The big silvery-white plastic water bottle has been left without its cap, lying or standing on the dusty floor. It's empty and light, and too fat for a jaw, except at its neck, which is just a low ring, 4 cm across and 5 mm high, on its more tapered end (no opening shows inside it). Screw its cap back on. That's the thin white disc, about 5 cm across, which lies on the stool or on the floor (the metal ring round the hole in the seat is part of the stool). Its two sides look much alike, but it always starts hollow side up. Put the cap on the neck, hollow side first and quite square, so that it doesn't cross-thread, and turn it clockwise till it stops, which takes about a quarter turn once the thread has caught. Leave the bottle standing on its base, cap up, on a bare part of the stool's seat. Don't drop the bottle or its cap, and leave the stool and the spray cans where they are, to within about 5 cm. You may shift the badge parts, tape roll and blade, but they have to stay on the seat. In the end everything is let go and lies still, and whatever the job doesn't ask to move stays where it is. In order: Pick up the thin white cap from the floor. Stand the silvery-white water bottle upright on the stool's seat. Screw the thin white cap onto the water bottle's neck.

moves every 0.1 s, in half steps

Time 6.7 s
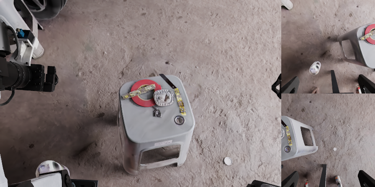C562 R606630325503589545600499495095 L429628332502587549600502493094

R506528507496502501500 L484524494499502498500
R513556511490504503500 L470550488498504499500
R518580514487504504500 L458566485
R522582519488504503500 L460562491506510498500
R523580523492504502500 L462552496510512499500
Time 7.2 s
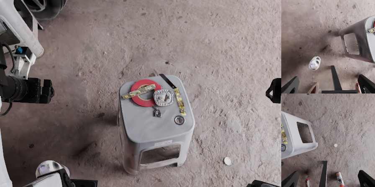C562 R608643326501593538600501493095 L421641327503591542600499495094

R522580525492504502500 L463552500512514499500
R521580523492504500500 L465554500512514499500
R523582523492504500500 L464556498512516499500
R518558518 L476534505513514501500
R519558515496502501500 L476534505515514500500
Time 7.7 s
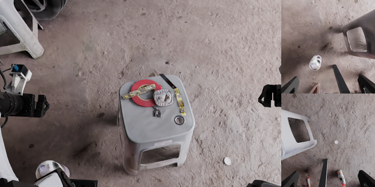C562 R611659329501595531600502490095 L414655324506591541600497492094

R519564517496502501500 L473540501515514500500
R523582514492504502500 L464556491512512499500
R515566510492502502500 L475538499511512501500
R515564510494502502500 L475536501513512503500
R516564512496502499500 L473544499513512501500
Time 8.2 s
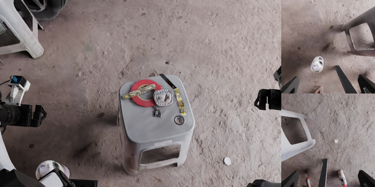C562 R614672331500596526599503488095 L408666320508590543599497489094

R519582509492504500500 L464564489510510499500
R514566506492502500500 L474546497510510499500
R517566508494504502500 L475546499511512501500
R519568507494504502500 L474548495513512501500
R520586505490504503500 L467564486510510499500
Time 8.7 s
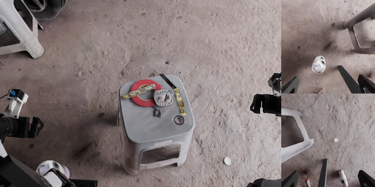C562 R617686332500598521599504485095 L402678315510590543599495487094

R513568503492502502500 L477548492510510499500
R513566503494502500500 L477546494511512501500
R513568503496502499500 L475550493513512501500
R516586500492504500500 L470566483512510499500
R513570496492504502500 L480550489510510499500
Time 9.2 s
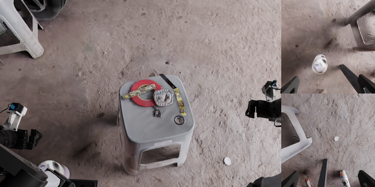C562 R619701332498599516598504483095 L397691310512589543599493485094

R514566498492504500500 L481546491513510503500
R515568500494504500500 L478550489514510504500
R515586496492504500500 L476568480513508501500
R509570489492504502500 L484550488510508499500
R509570489492504502500 L482548488513510503500
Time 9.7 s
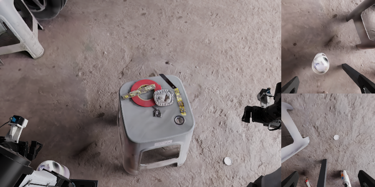C562 R621715331498599512598504480095 L393703305513589544598494483094

R510570493494504502500 L480550487514510504500
R512588490492506502500 L480568474513508503500
R508570485492504502500 L487550483511508501500
R508568485492504500500 L485548483514508504492
R509572489494504500500 L481550483514508506492
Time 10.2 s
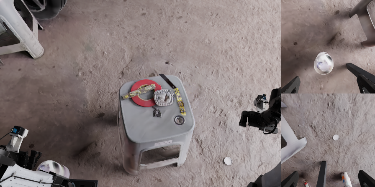C562 R623728331498600509597504478095 L389715299513588546598496481090

R508590485492506500500 L484566471513506503500
R506570484492504502500 L493550481511508501500
R508566485494506502500 L491548482512508505500
R509568489496506499500 L488552480514508506500
R510586485494506500500 L487566470514506504500
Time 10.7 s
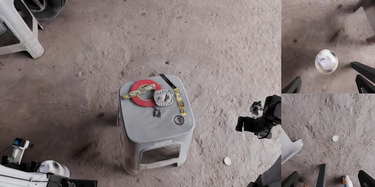C562 R624743329497600506597504476095 L386728292513587548598497480087

R506568484492504502500 L492550479511506503500
R509566487496506501495 L485548485512506507492
R512568492498506499495 L482552488513506509492
R511586488496506499500 L486570481514504506500
R506568484494506500500 L494552487512504505500
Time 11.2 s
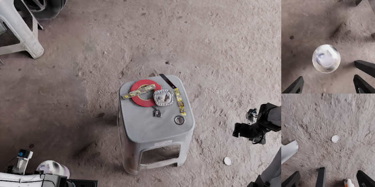C562 R625758326497600503596504473090 L385741286512586550598498479080

R505566482494506500500 L493546498512504505500
R508570485496506499500 L494546508510504507500
R509586481496506499500 L498558509511502503500
R504570476494506502500 L507542509511500501500
R501568473494506502495 L502520508511500501500
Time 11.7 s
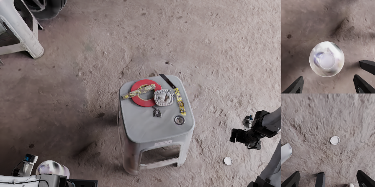C562 R627772324498600502596503471089 L385751285511586551597502477080

R504570478496506499495 L498500509509500502500
R504586476496508499500 L503498510510500499500
R498568471494506500500 L509498510509500495500
R497568468492506500500 L511496509509500495500
R500572471494506500500 L512498507507500494500
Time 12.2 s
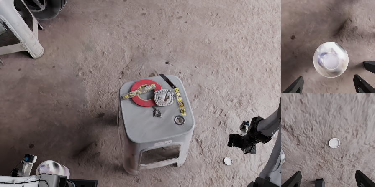C562 R628785322499600502595501468086 L383751286508585553597505476080

R502588470496508499500 L514498504505498495500
R496568464494506502500 L513500503502498493500
R492568458492506502494 L509500502
R495568466494506502494 L508500500
R496574472496506499500
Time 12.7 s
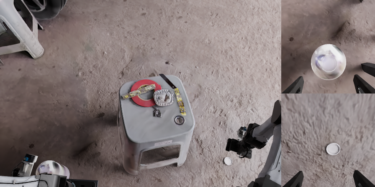C562 R629799319500600503594500465080 L384751286510583554597503477080

R490566463492506502500
R487556462490504503500
R489546470492504502500
R492540473494504502500
R489534470492504502500
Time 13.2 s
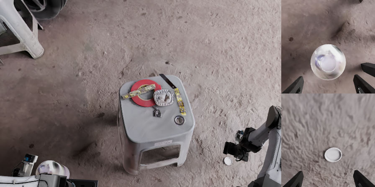C562 R629809318501600503593500464080 L385751286510583554597503477080

R489530470493502504500
R487528468491502505500
R487528470493502504500
R485528469491502505500
R484526467491502505500
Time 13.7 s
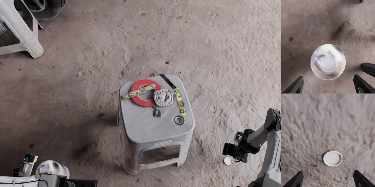C562 R629813317502600503593499464080 L385751286510583554597503477080

R485520469491502505500
R485514469491502505500
R486512471491502505500
R486510471491502505500
R486510471491502505500
R485510469491502505500
R486510471491502505500
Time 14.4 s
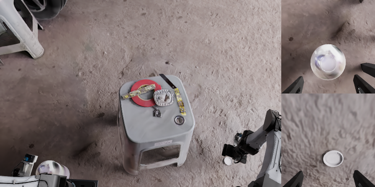C562 R629814316501600502593499464080 L385751286510583554597503477080

R488506479493502504500
R492502488
hold
hold
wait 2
R508520498500500500492 L500522508500502500494
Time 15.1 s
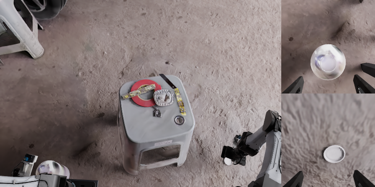C562 R627815313500600499593500463078 L385751286510583554597502477079

R513536494500500500492 L500540516498502501494
R512542492500498500495 L501548518
R506538484 L497544519
R500530485 L488536516
R502524491 L483532515500498506500
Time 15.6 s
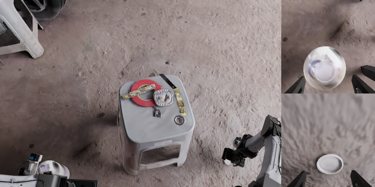C562 R630822312500600499592500461072 L386759289512583554597500477075

R503518495 L487526512
R501516498 L490522509
R499516498 L490520507
R499514496 L494516508
R496514495 L496518507
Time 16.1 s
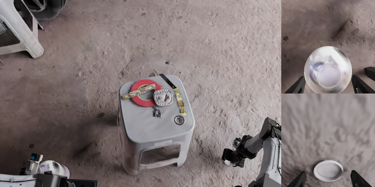C562 R630825312500600499592500461072 L385763290511584554598501479075

R496516495 L496518507
R497516497 L495518505
R497510497 L495512505
R499504496 L495508505
L495504505
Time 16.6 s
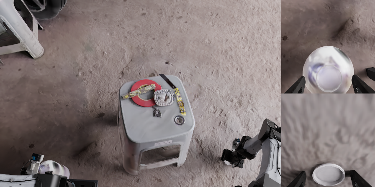C562 R630827312500600499592500462072 L385765290510584554598502479075

L495504505
L497504505
L497504505
L499504504
hold
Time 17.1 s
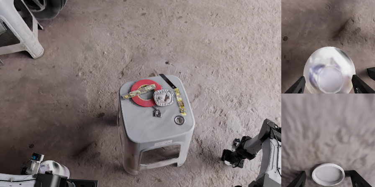C562 R630827311500600499593500463072 L385765290510584554598502478075

hold
hold
hold
hold
hold
R498500501500502500460 L500500500500500500460
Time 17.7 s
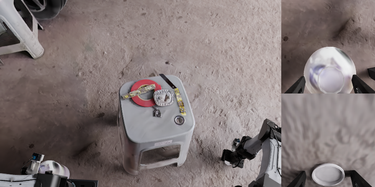C562 R630827311500600499593500463062 L384766291510584554597503478065

R498500501500502500460 L500500500500500500460
R498500501500502500460 L500500500500500500460
R498500501500500500460 L505500496497500497460
R498500501500500500460 L505500496497500497460
R498500501500500500460 L505500496497500497460
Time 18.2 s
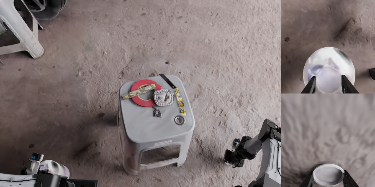C562 R630827311500600499593500463046 L384765291509583554597504478041

L505500496
L503500497
R500490500 L505488496
R500478500 L505476496
R502454501 L505454496
R510432512 L504434499
R528438540509500493490 L493442504
R542458559514500490490 L481462507504500507490
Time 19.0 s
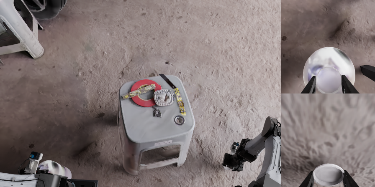C562 R625822304495600492593501463046 L387759290513585551598499478041

R542476559516500489490 L481482507506500507490
R528484542510500493490 L489488505505500505490
R522486533507500496490 L488488508505502505490
R522484533507500494490 L485488506506502507490
R521486529507500496490 L485488506506500507490
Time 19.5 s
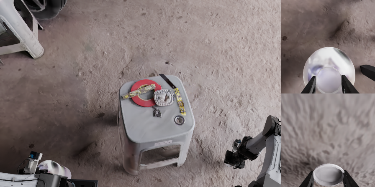C562 R628820308498600497593500463046 L386758290512585551598499478041

R518488526507500496490 L485490506506500507490
R510494514 L488492508505502505490
L492494508505502505490
R496502495 L493496506
R496502495 L495498504
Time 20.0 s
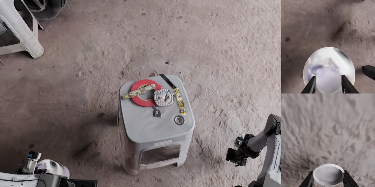C562 R631819312501600500593499463046 L385757290511584552597501478041

R496502495 L497498503
R496502495
R496502495
hold
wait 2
R493472504502500501490 L501472504
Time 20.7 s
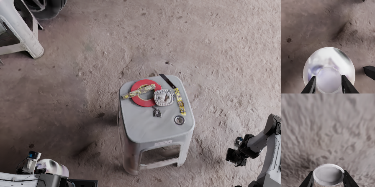C562 R630819311500600499593499463046 L385756291510584553597503477041

R485442513505498503490 L502444508498502499490
R474406532514494506490 L514410521497506497490
R469386561525492507490 L526396532494508493490
R459376582536490511490 L551392542492510488490
R449374585541490511490 L570396543489510482490
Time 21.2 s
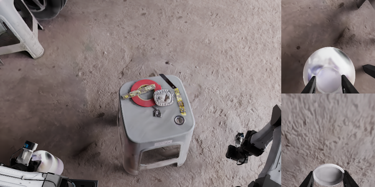C562 R623799314496600506594506467046 L386736298511584553595508469041

R439376578542490515490 L580402542486508481490
R433376573542490515490 L584404539484508482490
R433376571542490517490 L584406532481506483490
R431372573544490517490 L583408529479504483490
R431370571546490516490 L583408522479502485490
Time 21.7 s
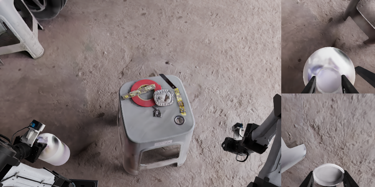C562 R610774322486596525595520477046 L400713311518584550589507455041

R430368570546490516490 L584408518479500485490
R430366568546490516490 L579406515480498487490
R429364566547490518490 L573402517479498491490
R429362564549488517490 L571400515482498495490
R428362560549488517490 L570400513482498497490
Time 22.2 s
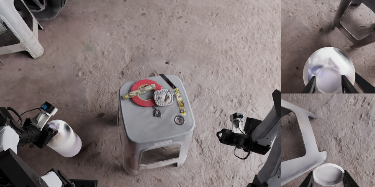C562 R597749330476586546594532490046 L418691318526585546584503446041

R425360559549488517490 L571402509483496499490
R424358555549488519490 L569400510484496500490
R424354555549486519490 L566398506486496502490
R425354550549486519490 L564396505487494506490
R423352545549486519490 L561396502490494507490
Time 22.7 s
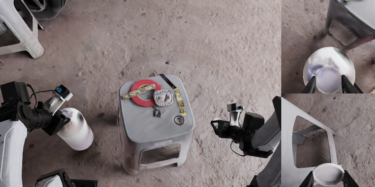C562 R583723336465568564591540508046 L436670321531586541578502438041

R422354539548486522490 L560394500492494508490
R422352534548486522490 L557394496494492508490
R423350530548486522490 L557392494496492509490
R425348523550486521490 L557392490498492509490
R426346517548484522490 L557394490501492510490
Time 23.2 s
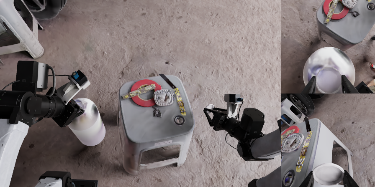C562 R568697341452544576585544528046 L454647319533586538572503430041

R426346509548484522490 L563402495501492510490
R426344502548484522490 L566408500501490510490
R436364495543488521490 L563430509502488508490
R450382491538492518490 L557448519504484505490
R460394491533494515490 L551464525505484505490
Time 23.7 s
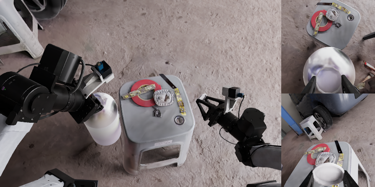C562 R555673340440518578576544548046 L472632316535587535566504425041

R472416496529496513490 L535472530507484504490
R473412491530496512490 L543474534509486504490
R470408488531496514490 L553476535511486501490
R463392479535494515490 L572478536513490501490
R473404485533496514490 L558482536512488499490
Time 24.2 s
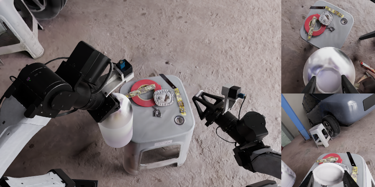C562 R548659336435504576571541558046 L484631315535588531563502423041

R476408482531498514490 L559484539516486498490
R475406478532498516490 L566486542517486495490
R470392469536496519490 L582488539517490493490
R479404477532498516490 L570488541517490493490
R482406474532498518490 L558496542517488493490
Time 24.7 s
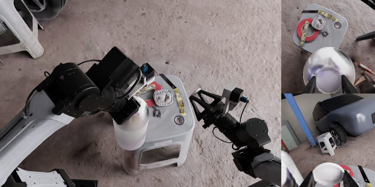C562 R543648332433490573566537566046 L495633314535589529562502421041

R481402470534498517490 L551502540519486493490
R476388461539496520490 L554512537519488493490
R484400467534498517490 L545516535515488494490
R488398464535498519490 L532508539515488496490
R487394460537498521490 L522494542515486496490
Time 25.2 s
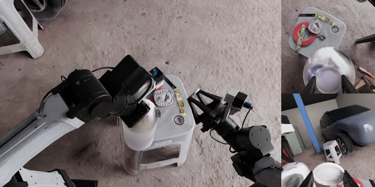C562 R538636325431475568560532573046 L501637314537587531562501422041

R482384451539496522490 L517490539515488496490
R489396462535498519490 L515490537514488498490
R494396458535500521490 L514492535514490498490
R495400454535500521490 L512492536514490498490
R494402448535498519490 L511490530512490499490
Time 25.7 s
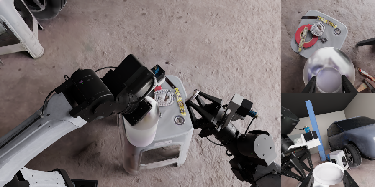C562 R533623316430459559554525581046 L503637316537586534564503423041

R497404453533500520490 L507490523510492497490
R503412460530502518490 L504490513506496498490
R503426466526502518490 L502490508
R504436472523502514490 L501492502
R506440476521502515490 L500496500
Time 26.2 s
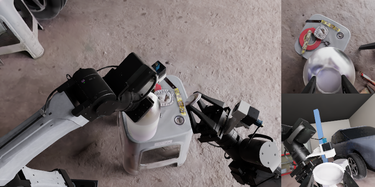C562 R532615310432449552551518584046 L503636319537585539566506425041

R506442477518502514490
R506444477516502514490
R506448477516502512490
R506448477516500512490
R507450479514500513490
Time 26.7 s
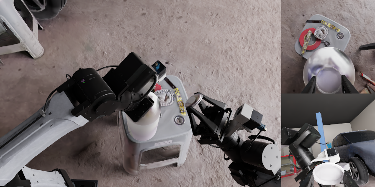C562 R531611307433445550550515585046 L503635319537585539566506425041

R508454483514502513490
R508460485512502511490
R509464489509502510490
R508466492509502510490
R508466492509500510490
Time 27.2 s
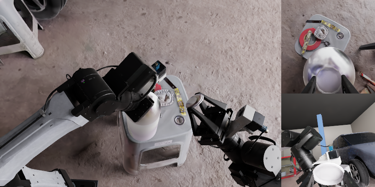C562 R531609306434443549550514585046 L503635319537585539566506425041

R506468492508500508490
R506474492506500507490
R503484495
R501494498
R502496499
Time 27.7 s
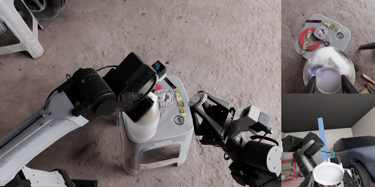C562 R532605305436439547550513586046 L503635319536585539566506425041

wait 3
L501510510
L503520518
L506526521
L504528522
L505528519
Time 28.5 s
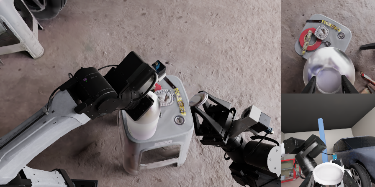C562 R532605305436439547550513586046 L503637320536585538566506425041

L505526517
L504522515
L504524513
L503526510
L502528508
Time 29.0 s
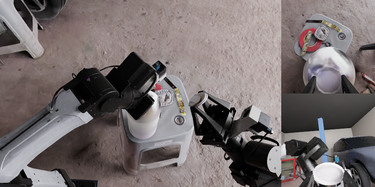C562 R532605305436439547550513586046 L504640322537585538566506425041

L502528506
L502518506
L500512506
L500510506
L500508506
L500508506
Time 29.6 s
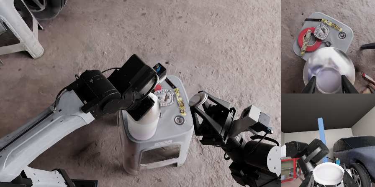C562 R532605305436439547550513586046 L504642322536585538566506425041

L500508506
L500508506
L502506506
L504506505
L504504505
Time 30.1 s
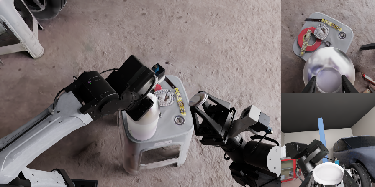C562 R532605305436439547550513586046 L504642322537585538566505425041

L504504505
L504504505
L503504503
L503504503
L502504501
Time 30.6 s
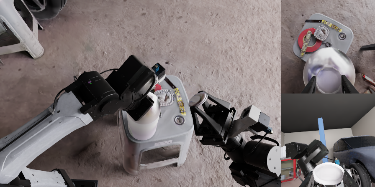C562 R532605305436439547550513586046 L504642322537584538566505425041

L502506501
L500504500
L500504500
L500504500
L499504498
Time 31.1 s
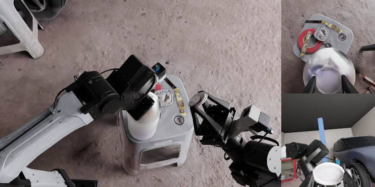C562 R532605305436439547550513586046 L504642323538584539566505425041

L499504498
L497504497
L497504497
L497504497
L497504497
L497504497499500502540
L497504497499500502540
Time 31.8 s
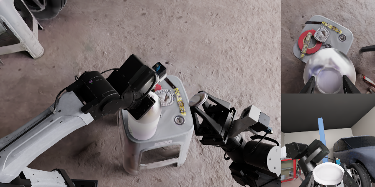C562 R532605305436439547550513586046 L505643323538584539566505425061

L495506495499500502540
L488500489499500502513
L486500487497500503508
L486500487
L486500487
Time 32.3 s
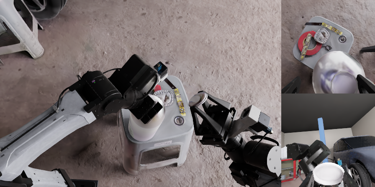C562 R532605305436439547550513586046 L506643324538584539566505425089

L487500489
L492500492
L498472494498498499500
L503444497495496495500
L513420496487492485500
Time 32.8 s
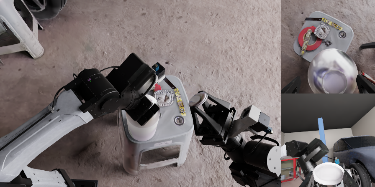C562 R532605305436439547550513586046 L503640322536586537566504425089

L527408501482486472500
L530416496474482466500
L531422491467480464500
L534424488464480462500
L535422486464480460500
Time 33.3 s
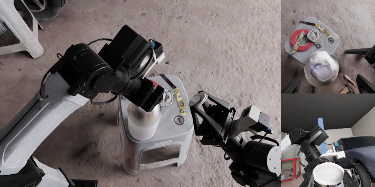C562 R532605305436439547550513586046 L507624321547584528573481434089

L535422486464480460500
L534422486463480458500
L535424486463480458500
L537426485461480459500
L545426483461482459495
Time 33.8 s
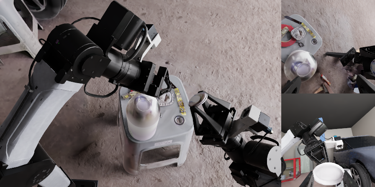C562 R532605305436439547550513586046 L511612318561577518573453451088

L549426482461484459495
L557430480460484461493
L564430478460484461495
L561448479468488467493
L552468477476494475495
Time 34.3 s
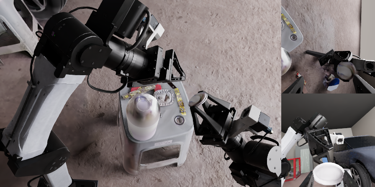C562 R532605305436439547550513586046 L518603315572568508568432473078

L545476481484496482500
L541470491495498481500
L538464494500498479500
L538466495500500479500
L536466494500500479500
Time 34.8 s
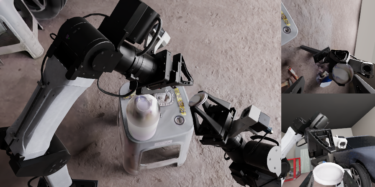C562 R532605305436439547550513586046 L523605313573568504567429481077

L531458493504500478500
L526458495507500479500
L520456496509502481500
L516456498510502483500
L516458498510502483500
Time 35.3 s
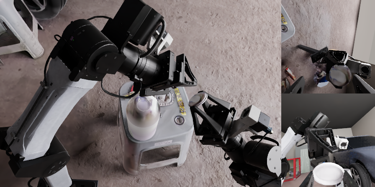C562 R532605305436439547550513586046 L524605312574567503566427483077

L514458498510502483500
L514462498510502485500
L508468500509502487500
L506478498506502492500
L502488499
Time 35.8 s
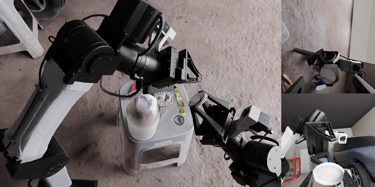C562 R532605305436439547550513586046 L526600312579561506561423480077

hold
L502506501
L502512501
L502512501
L501512504
L501512504
L501512504
L501512504
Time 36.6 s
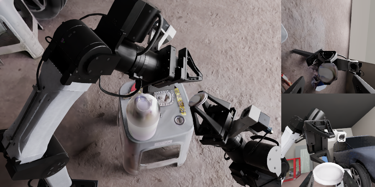C562 R532605305436439547550513586046 L526599311580560506560423479077

L501510502
L501506502
L500504500
hold
hold
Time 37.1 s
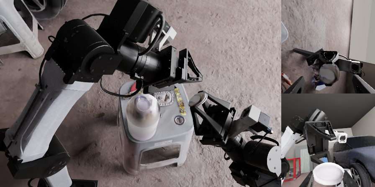C562 R532605305436439547550513586046 L526600312579561505561423480077

hold
L510510491500500500492
L518516484500500500492
L520512482
L517492485506496492495
L510478491509494489495
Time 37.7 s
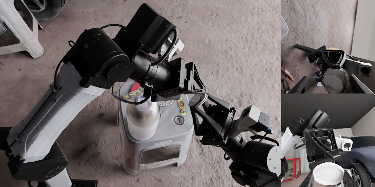C562 R532605305436439547550513586046 L530607308576565500564425481067

L506476492509494489500
L505476496509494489500
L504480499508494492500
L502482499506494492500
L503482497506494492500
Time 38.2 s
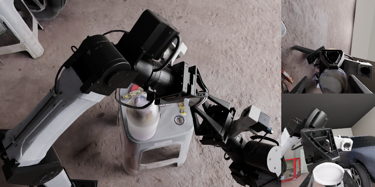C562 R532605305436439547550513586046 L532608307577564501563425480065

L503484495506494492500
L503482495506494492500
L501482496506494492500
L500478500506494492500
L496478501506494492500
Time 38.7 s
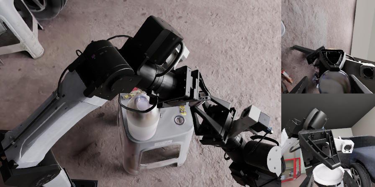C562 R532605305436439547550513586046 L534609306577564502563425480065

L496476501506494492500
L494476502506494492500
L494476500507494494500
L494476500507496494500
L494478500505496495500
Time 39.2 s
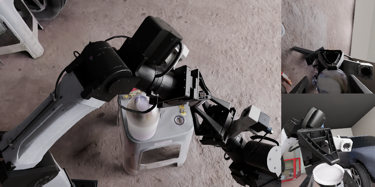C562 R532605305436439547550513586046 L533607306578563504562424480065

L496484501503498495500
L499492502
hold
hold
hold
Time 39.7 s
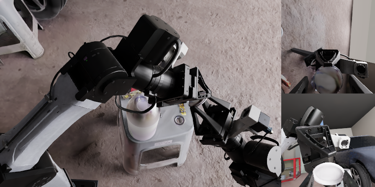C562 R532605305436439547550513586046 L533606306579561505560423479065

hold
L500502500500500500460
L502502499500500500460
L502502499500500500460
L501502502500500500460
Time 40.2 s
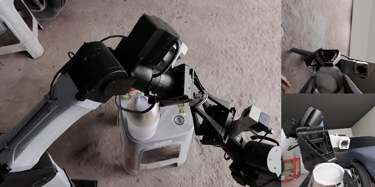C562 R532605305436439547550513586046 L533606306579561505560423479045

L501502502500500500460
L502502499500500500460
hold
hold
hold
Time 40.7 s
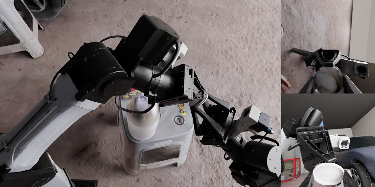C562 R532605305436439547550513586046 L533606306579561505560423479045

hold
R500500500500500500526
R500500500500500500526
R500500500500500500523
hold
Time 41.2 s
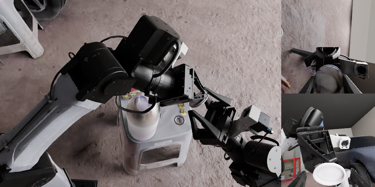C562 R532605305436439547550513586070 L533606306579561505560423479045

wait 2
R507524496501498496510 L476496517502496506490
R514548490499494490510 L454490536505492511490
R502570499498488478510 L434502548510484520490
R486578508496482470505 L425524557514478527490
R477560508497480474500 L438542538510484528490
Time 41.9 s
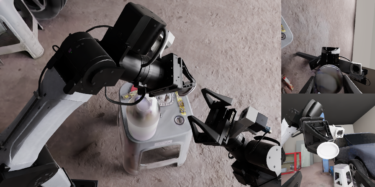C562 R533613307429446545549508587085 L526605313575564515566427481045

R469572509496476470505 L433548536512482534490
R466580512495472466505 L422544534517478537490
R477560507497476474500 L434528525514482529490
R477562507498474471506 L428532525516480533490
R477562507500470469506 L425538528517478537490
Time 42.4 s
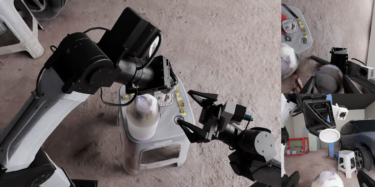C562 R529626310416462538540504592092 L518610318562574526578440484045

R476576519498468465500 L413548537516474543490
R476584519498464463500 L406550543517472545490
R483562505501470473500 L422534534514480535490
R488558501503470474500 L419528537517480532490
R490562503503470474500 L414522543519482532490
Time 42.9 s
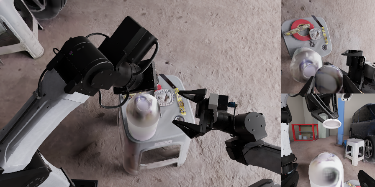C562 R526640316404481523523500597094 L505620324539583541592460493045

R491568513501474475500 L414518543521482529490
R494582516497472476500 L436520533517482531490
R498588515497468476500 L461526515514482534490
R502586516498470478500 L474530505509482533490
R494578510497470482500 L497540482504482536490
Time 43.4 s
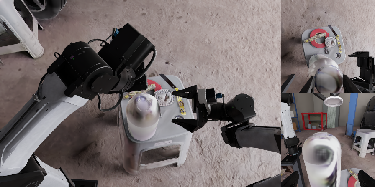C562 R525654322400495508508499600094 L497623328522583552597475499045

R488568501499472488500 L508548471501480539490
R484564502497476490500 L515548467499482540490
R489550499496484493500 L502532477501482533490
R495530495498490494500 L489520484505482526490
R498518494499494496500 L482516486508484521490
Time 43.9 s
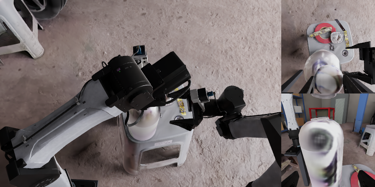C562 R523662324400500498498499600094 L504630322506585552599491504045

R499514496 L484516488507488519490
R499512496 L488522489505492519490
R499510496 L487524491504492520490
R499510496 L488526493504492520490
R499508498 L488526493502494520490
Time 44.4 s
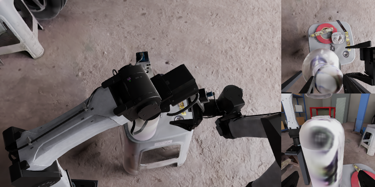C562 R523662323400501497497499600094 L506632319502584555599493507045

R499508498 L488526493502494520490
R499506498 L486522496502494520490
R499506498 L482518497501496518490
L479514500501496518490
L477512500500496516490
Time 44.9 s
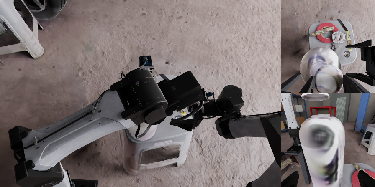C562 R523663323400501496496500600094 L507634318500583555600495508045

L479510500500498516490
L479512500500498516490
L484510500500498515490
L487508499501498510490
L494504500
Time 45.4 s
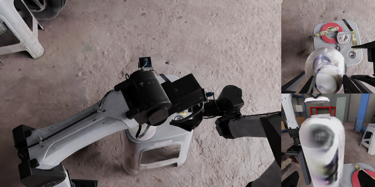C562 R523663323400501496496500600094 L504635318493583556600502510045

hold
hold
hold
hold
hold
R488502495 L500504500499494498508
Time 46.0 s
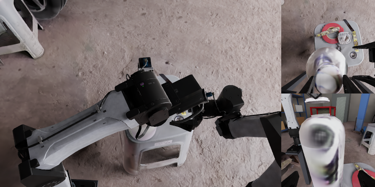C562 R523663323400501496496500600094 L504635318492583556599502510045

R475502493 L499510502501488496500
R464502489 L497514503501484496500
R460502492 L497518503501482498500
R460502499 L497516505503480495500
R463500502501506502500 L497518505503480497500
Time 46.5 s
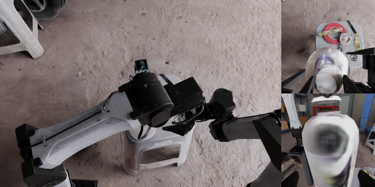C562 R517664319400502492492501600094 L503637318489582556598500518046

R475498507501508502500 L497514505501484498500
R480494510502508501500 L499510504501488498500
R480490512502508501500 L499506502502492499500
R484490511502506501500 L499504502
R486490510502506501500 L499508502
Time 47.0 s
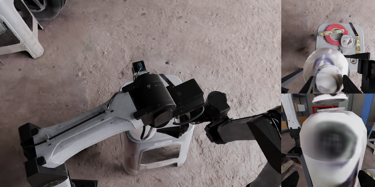C562 R512666318400502493493501600094 L503639319486582556597499525046

R487490512502506501500 L501512502
R487490512 L501516502
R485490513 L503514503
R485490513 L505514503
R484490511 L509514502498500494500
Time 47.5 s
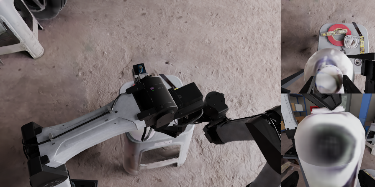C562 R511666319400502496496501600094 L502642319483581556597502526046

R488492508 L508506500498500492500
R489492505 L508504498498500492500
R491490505 L508504498498500492500
R490490503 L508504498496500493500
R490490503 L507504496496500493500
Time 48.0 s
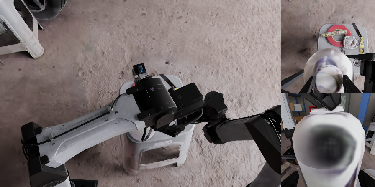C562 R510666319400502497497501600094 L502642319483581557596502526046

R490490503 L505504496496500493500
R492492502 L507504496496500493500
R496494499 L507504496496500495500
L507504496
L505504496
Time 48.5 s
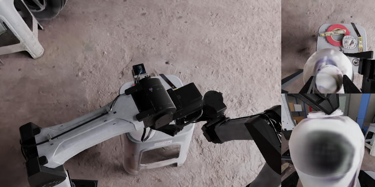C562 R509665320400502497497500600094 L502642319484581557597500526046

L504504499
L504504499
L504502499
hold
L502502499499506498500
L502502499498512501500
L502504499498520501500
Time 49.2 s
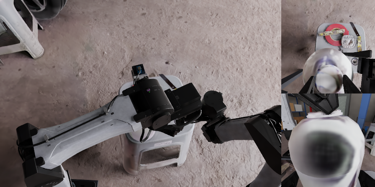C562 R509665319400502497497501600095 L502642319487581557597499524046

L504504501499528502500
L504504501499534502500
L505504503497538505500
R501498504 L505504503498540507500
R499498502 L505504503498540507500
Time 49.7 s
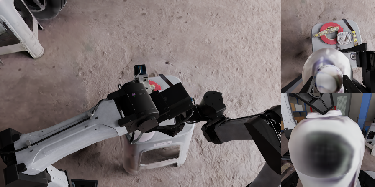C562 R509665319400502496496501600095 L502642318498581558600498506046

R497498503 L505504505498540509500
R495498504 L505504505498540509500
R497500503501500502496 L505506503498542509500
L506506500498542507500
R496500501502500501495 L506506500498542507500
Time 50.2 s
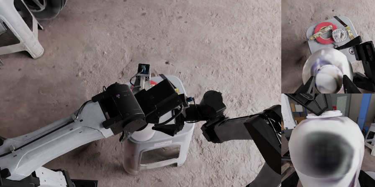C562 R509665319400501496496501600094 L502642319508582557599500487046

R498500501502500501508 L506506500498542507500
L506506498498542509500
L506506498498544509500
L506506498498544509500
L506506498498544507500
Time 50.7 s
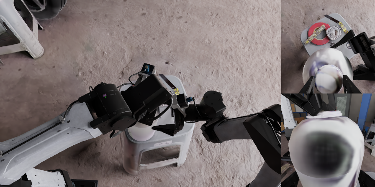C562 R509665320400501496496501600093 L503642319520582553593501463046

L506506498498542507500
L506506498500542506500
L506506498500542506500
L506506498500544506500
L508506498500542506500
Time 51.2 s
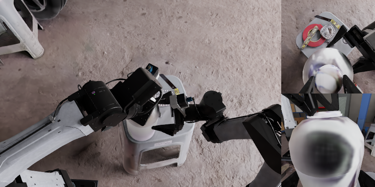C562 R509665320400501496496501600093 L503642320530583547583502444046

L507506496500540506500
L507506496499530504500
L507506496499520504500
L505506496499514502500
L505506496499510502500
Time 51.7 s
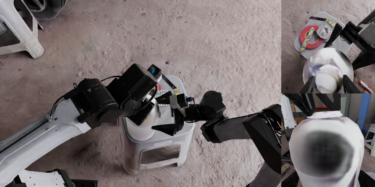C562 R509665320400501497497501600093 L503642320534584543575504435046

L505506496499508502500
L505506496499508502500
L505506496498506501500
L506506498
L504506499
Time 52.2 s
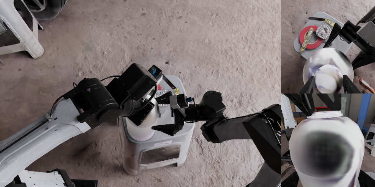C562 R509665320400501496496501600093 L503642320534584543574504432046

L504506499
L504506499
L504506499
L502504499
L502504501
L502506501
L502504499
L502504499
L502504501
L502504501
L502504501
L502504499500506500500
L502506499499512502500
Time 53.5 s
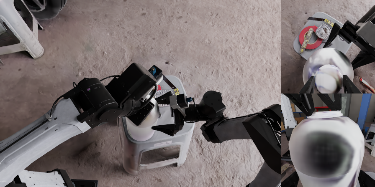C562 R509665320400501496496501600093 L503642320535584542572504431046

L502506499499520502500
L504506499498526501500
L503506497499530502500
L503506497499534502500
L505506495499534502500
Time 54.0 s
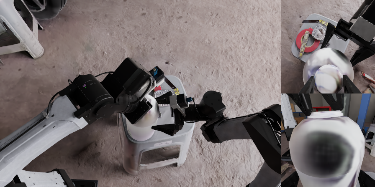C562 R509665320400501497497500600093 L503642320541584536561504421046

L505506495497536503500
L505506495497536505500
L504506493497536505500
L504506493497536505500
R499500496 L504506493497538505500
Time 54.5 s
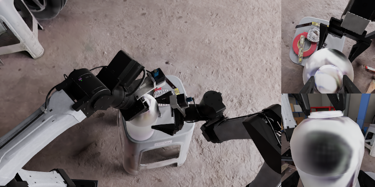C562 R509665320400501497497500600093 L503642320547584527544504410046

R499500496 L504506493497536505500
R499500496 L504506493497536505500
R499500496498498499508 L502506493497526505500
L502506493497516505500
L500506494497508505500
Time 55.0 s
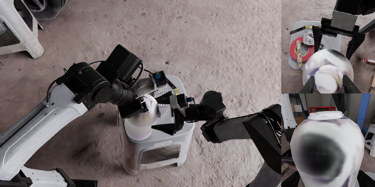C562 R509665320400501497497500600091 L504642320550584520530505405046

R499500496498498499508 L499506496497504505500
L498506499497502505500
L498506499
L498504499
R500500500498500499508 L498504501
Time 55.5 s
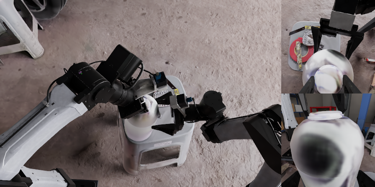C562 R509665320400501496496500600090 L504642320550585519528504404046

L498504501
L498506501
L498506501
L498506501
L498504501
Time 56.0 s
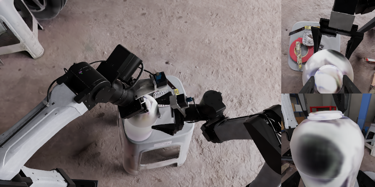C562 R509665320400501496496500600089 L504642320550585518528504404046

L496504501
L496504501
L498502501
R500500500500500500514 L496502501499500504540
R498500501500500500506 L496502501499500504540
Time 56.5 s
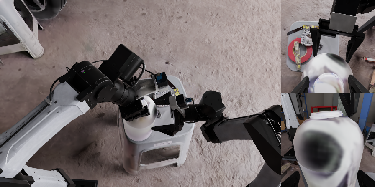C562 R508665318400501494494501600093 L505644320549586516527502404074

R502500506 L494496502501498504525
R507500517500508500500 L489484499
R507500517501508502500 L490482501506496500500
R507500517501508502500 L492480502506496498500
R506500513502506501500 L492480502506496498500
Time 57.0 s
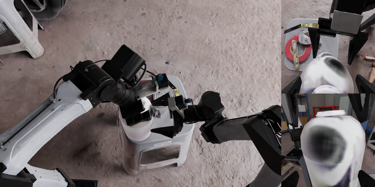C562 R508664317400501493493501600094 L504645319548586515527501404087

R505502511 L494482502506498498500
R521502509 L495474504
R537504506 L497466503
R557504503 L492460500
R563504495 L487466497
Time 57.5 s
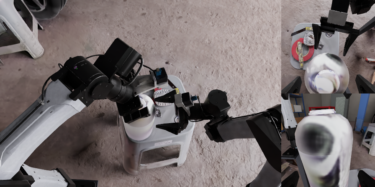C562 R514665322400501498498501600094 L504636319550584519527505404087

R558500486 L484480496495500505500
R541496482502492501500 L488492495495500505500
R521498479502492499500 L487494499495500505500
R509498479500492500500 L488498501495500505500
R503500481500494500500 L488494503495500505500
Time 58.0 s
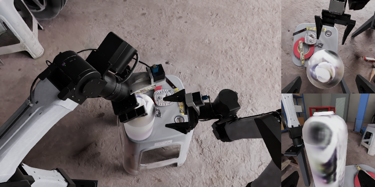C562 R520664321400500497497500600094 L501630317550584519527505404087

R504504484 L491496507495500504500
R503504487 L493500506495500504500
R503504487 L493504506493500504500
R501502489 L495504505493500504500
R502500493 L498504507495500504500
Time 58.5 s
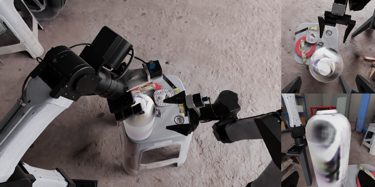C562 R520665320400501496496501600094 L499626317550585519528505404087

L500508506495502504500
L502514508495502504500
L505516509495502504500
L505516509
L505516511
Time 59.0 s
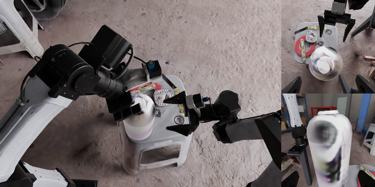C562 R521664319400501495495501600094 L499626316549585519528505404087

L505514511
L505512509
L505506505
L504500501
L504498499
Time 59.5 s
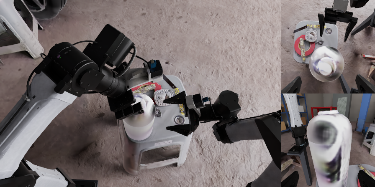C562 R521664319400501495495501600094 L499628318548586517527504404087

hold
hold
hold
hold
hold
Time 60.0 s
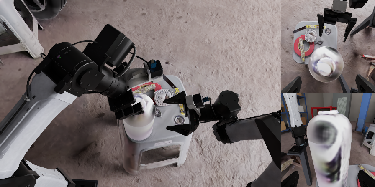C562 R521664320400501495495501600094 L499628317548586517527504404087

hold
hold
hold
hold
hold
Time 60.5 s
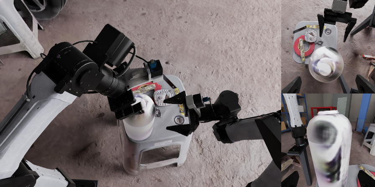C562 R521664320400501495495501600094 L499628317548586517527504404087

hold
hold
hold
hold
hold
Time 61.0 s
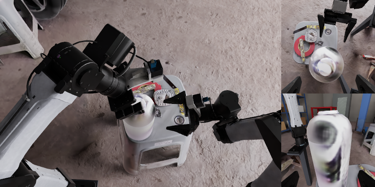C562 R521664320400501495495501600094 L499628318548586517527504404087

done
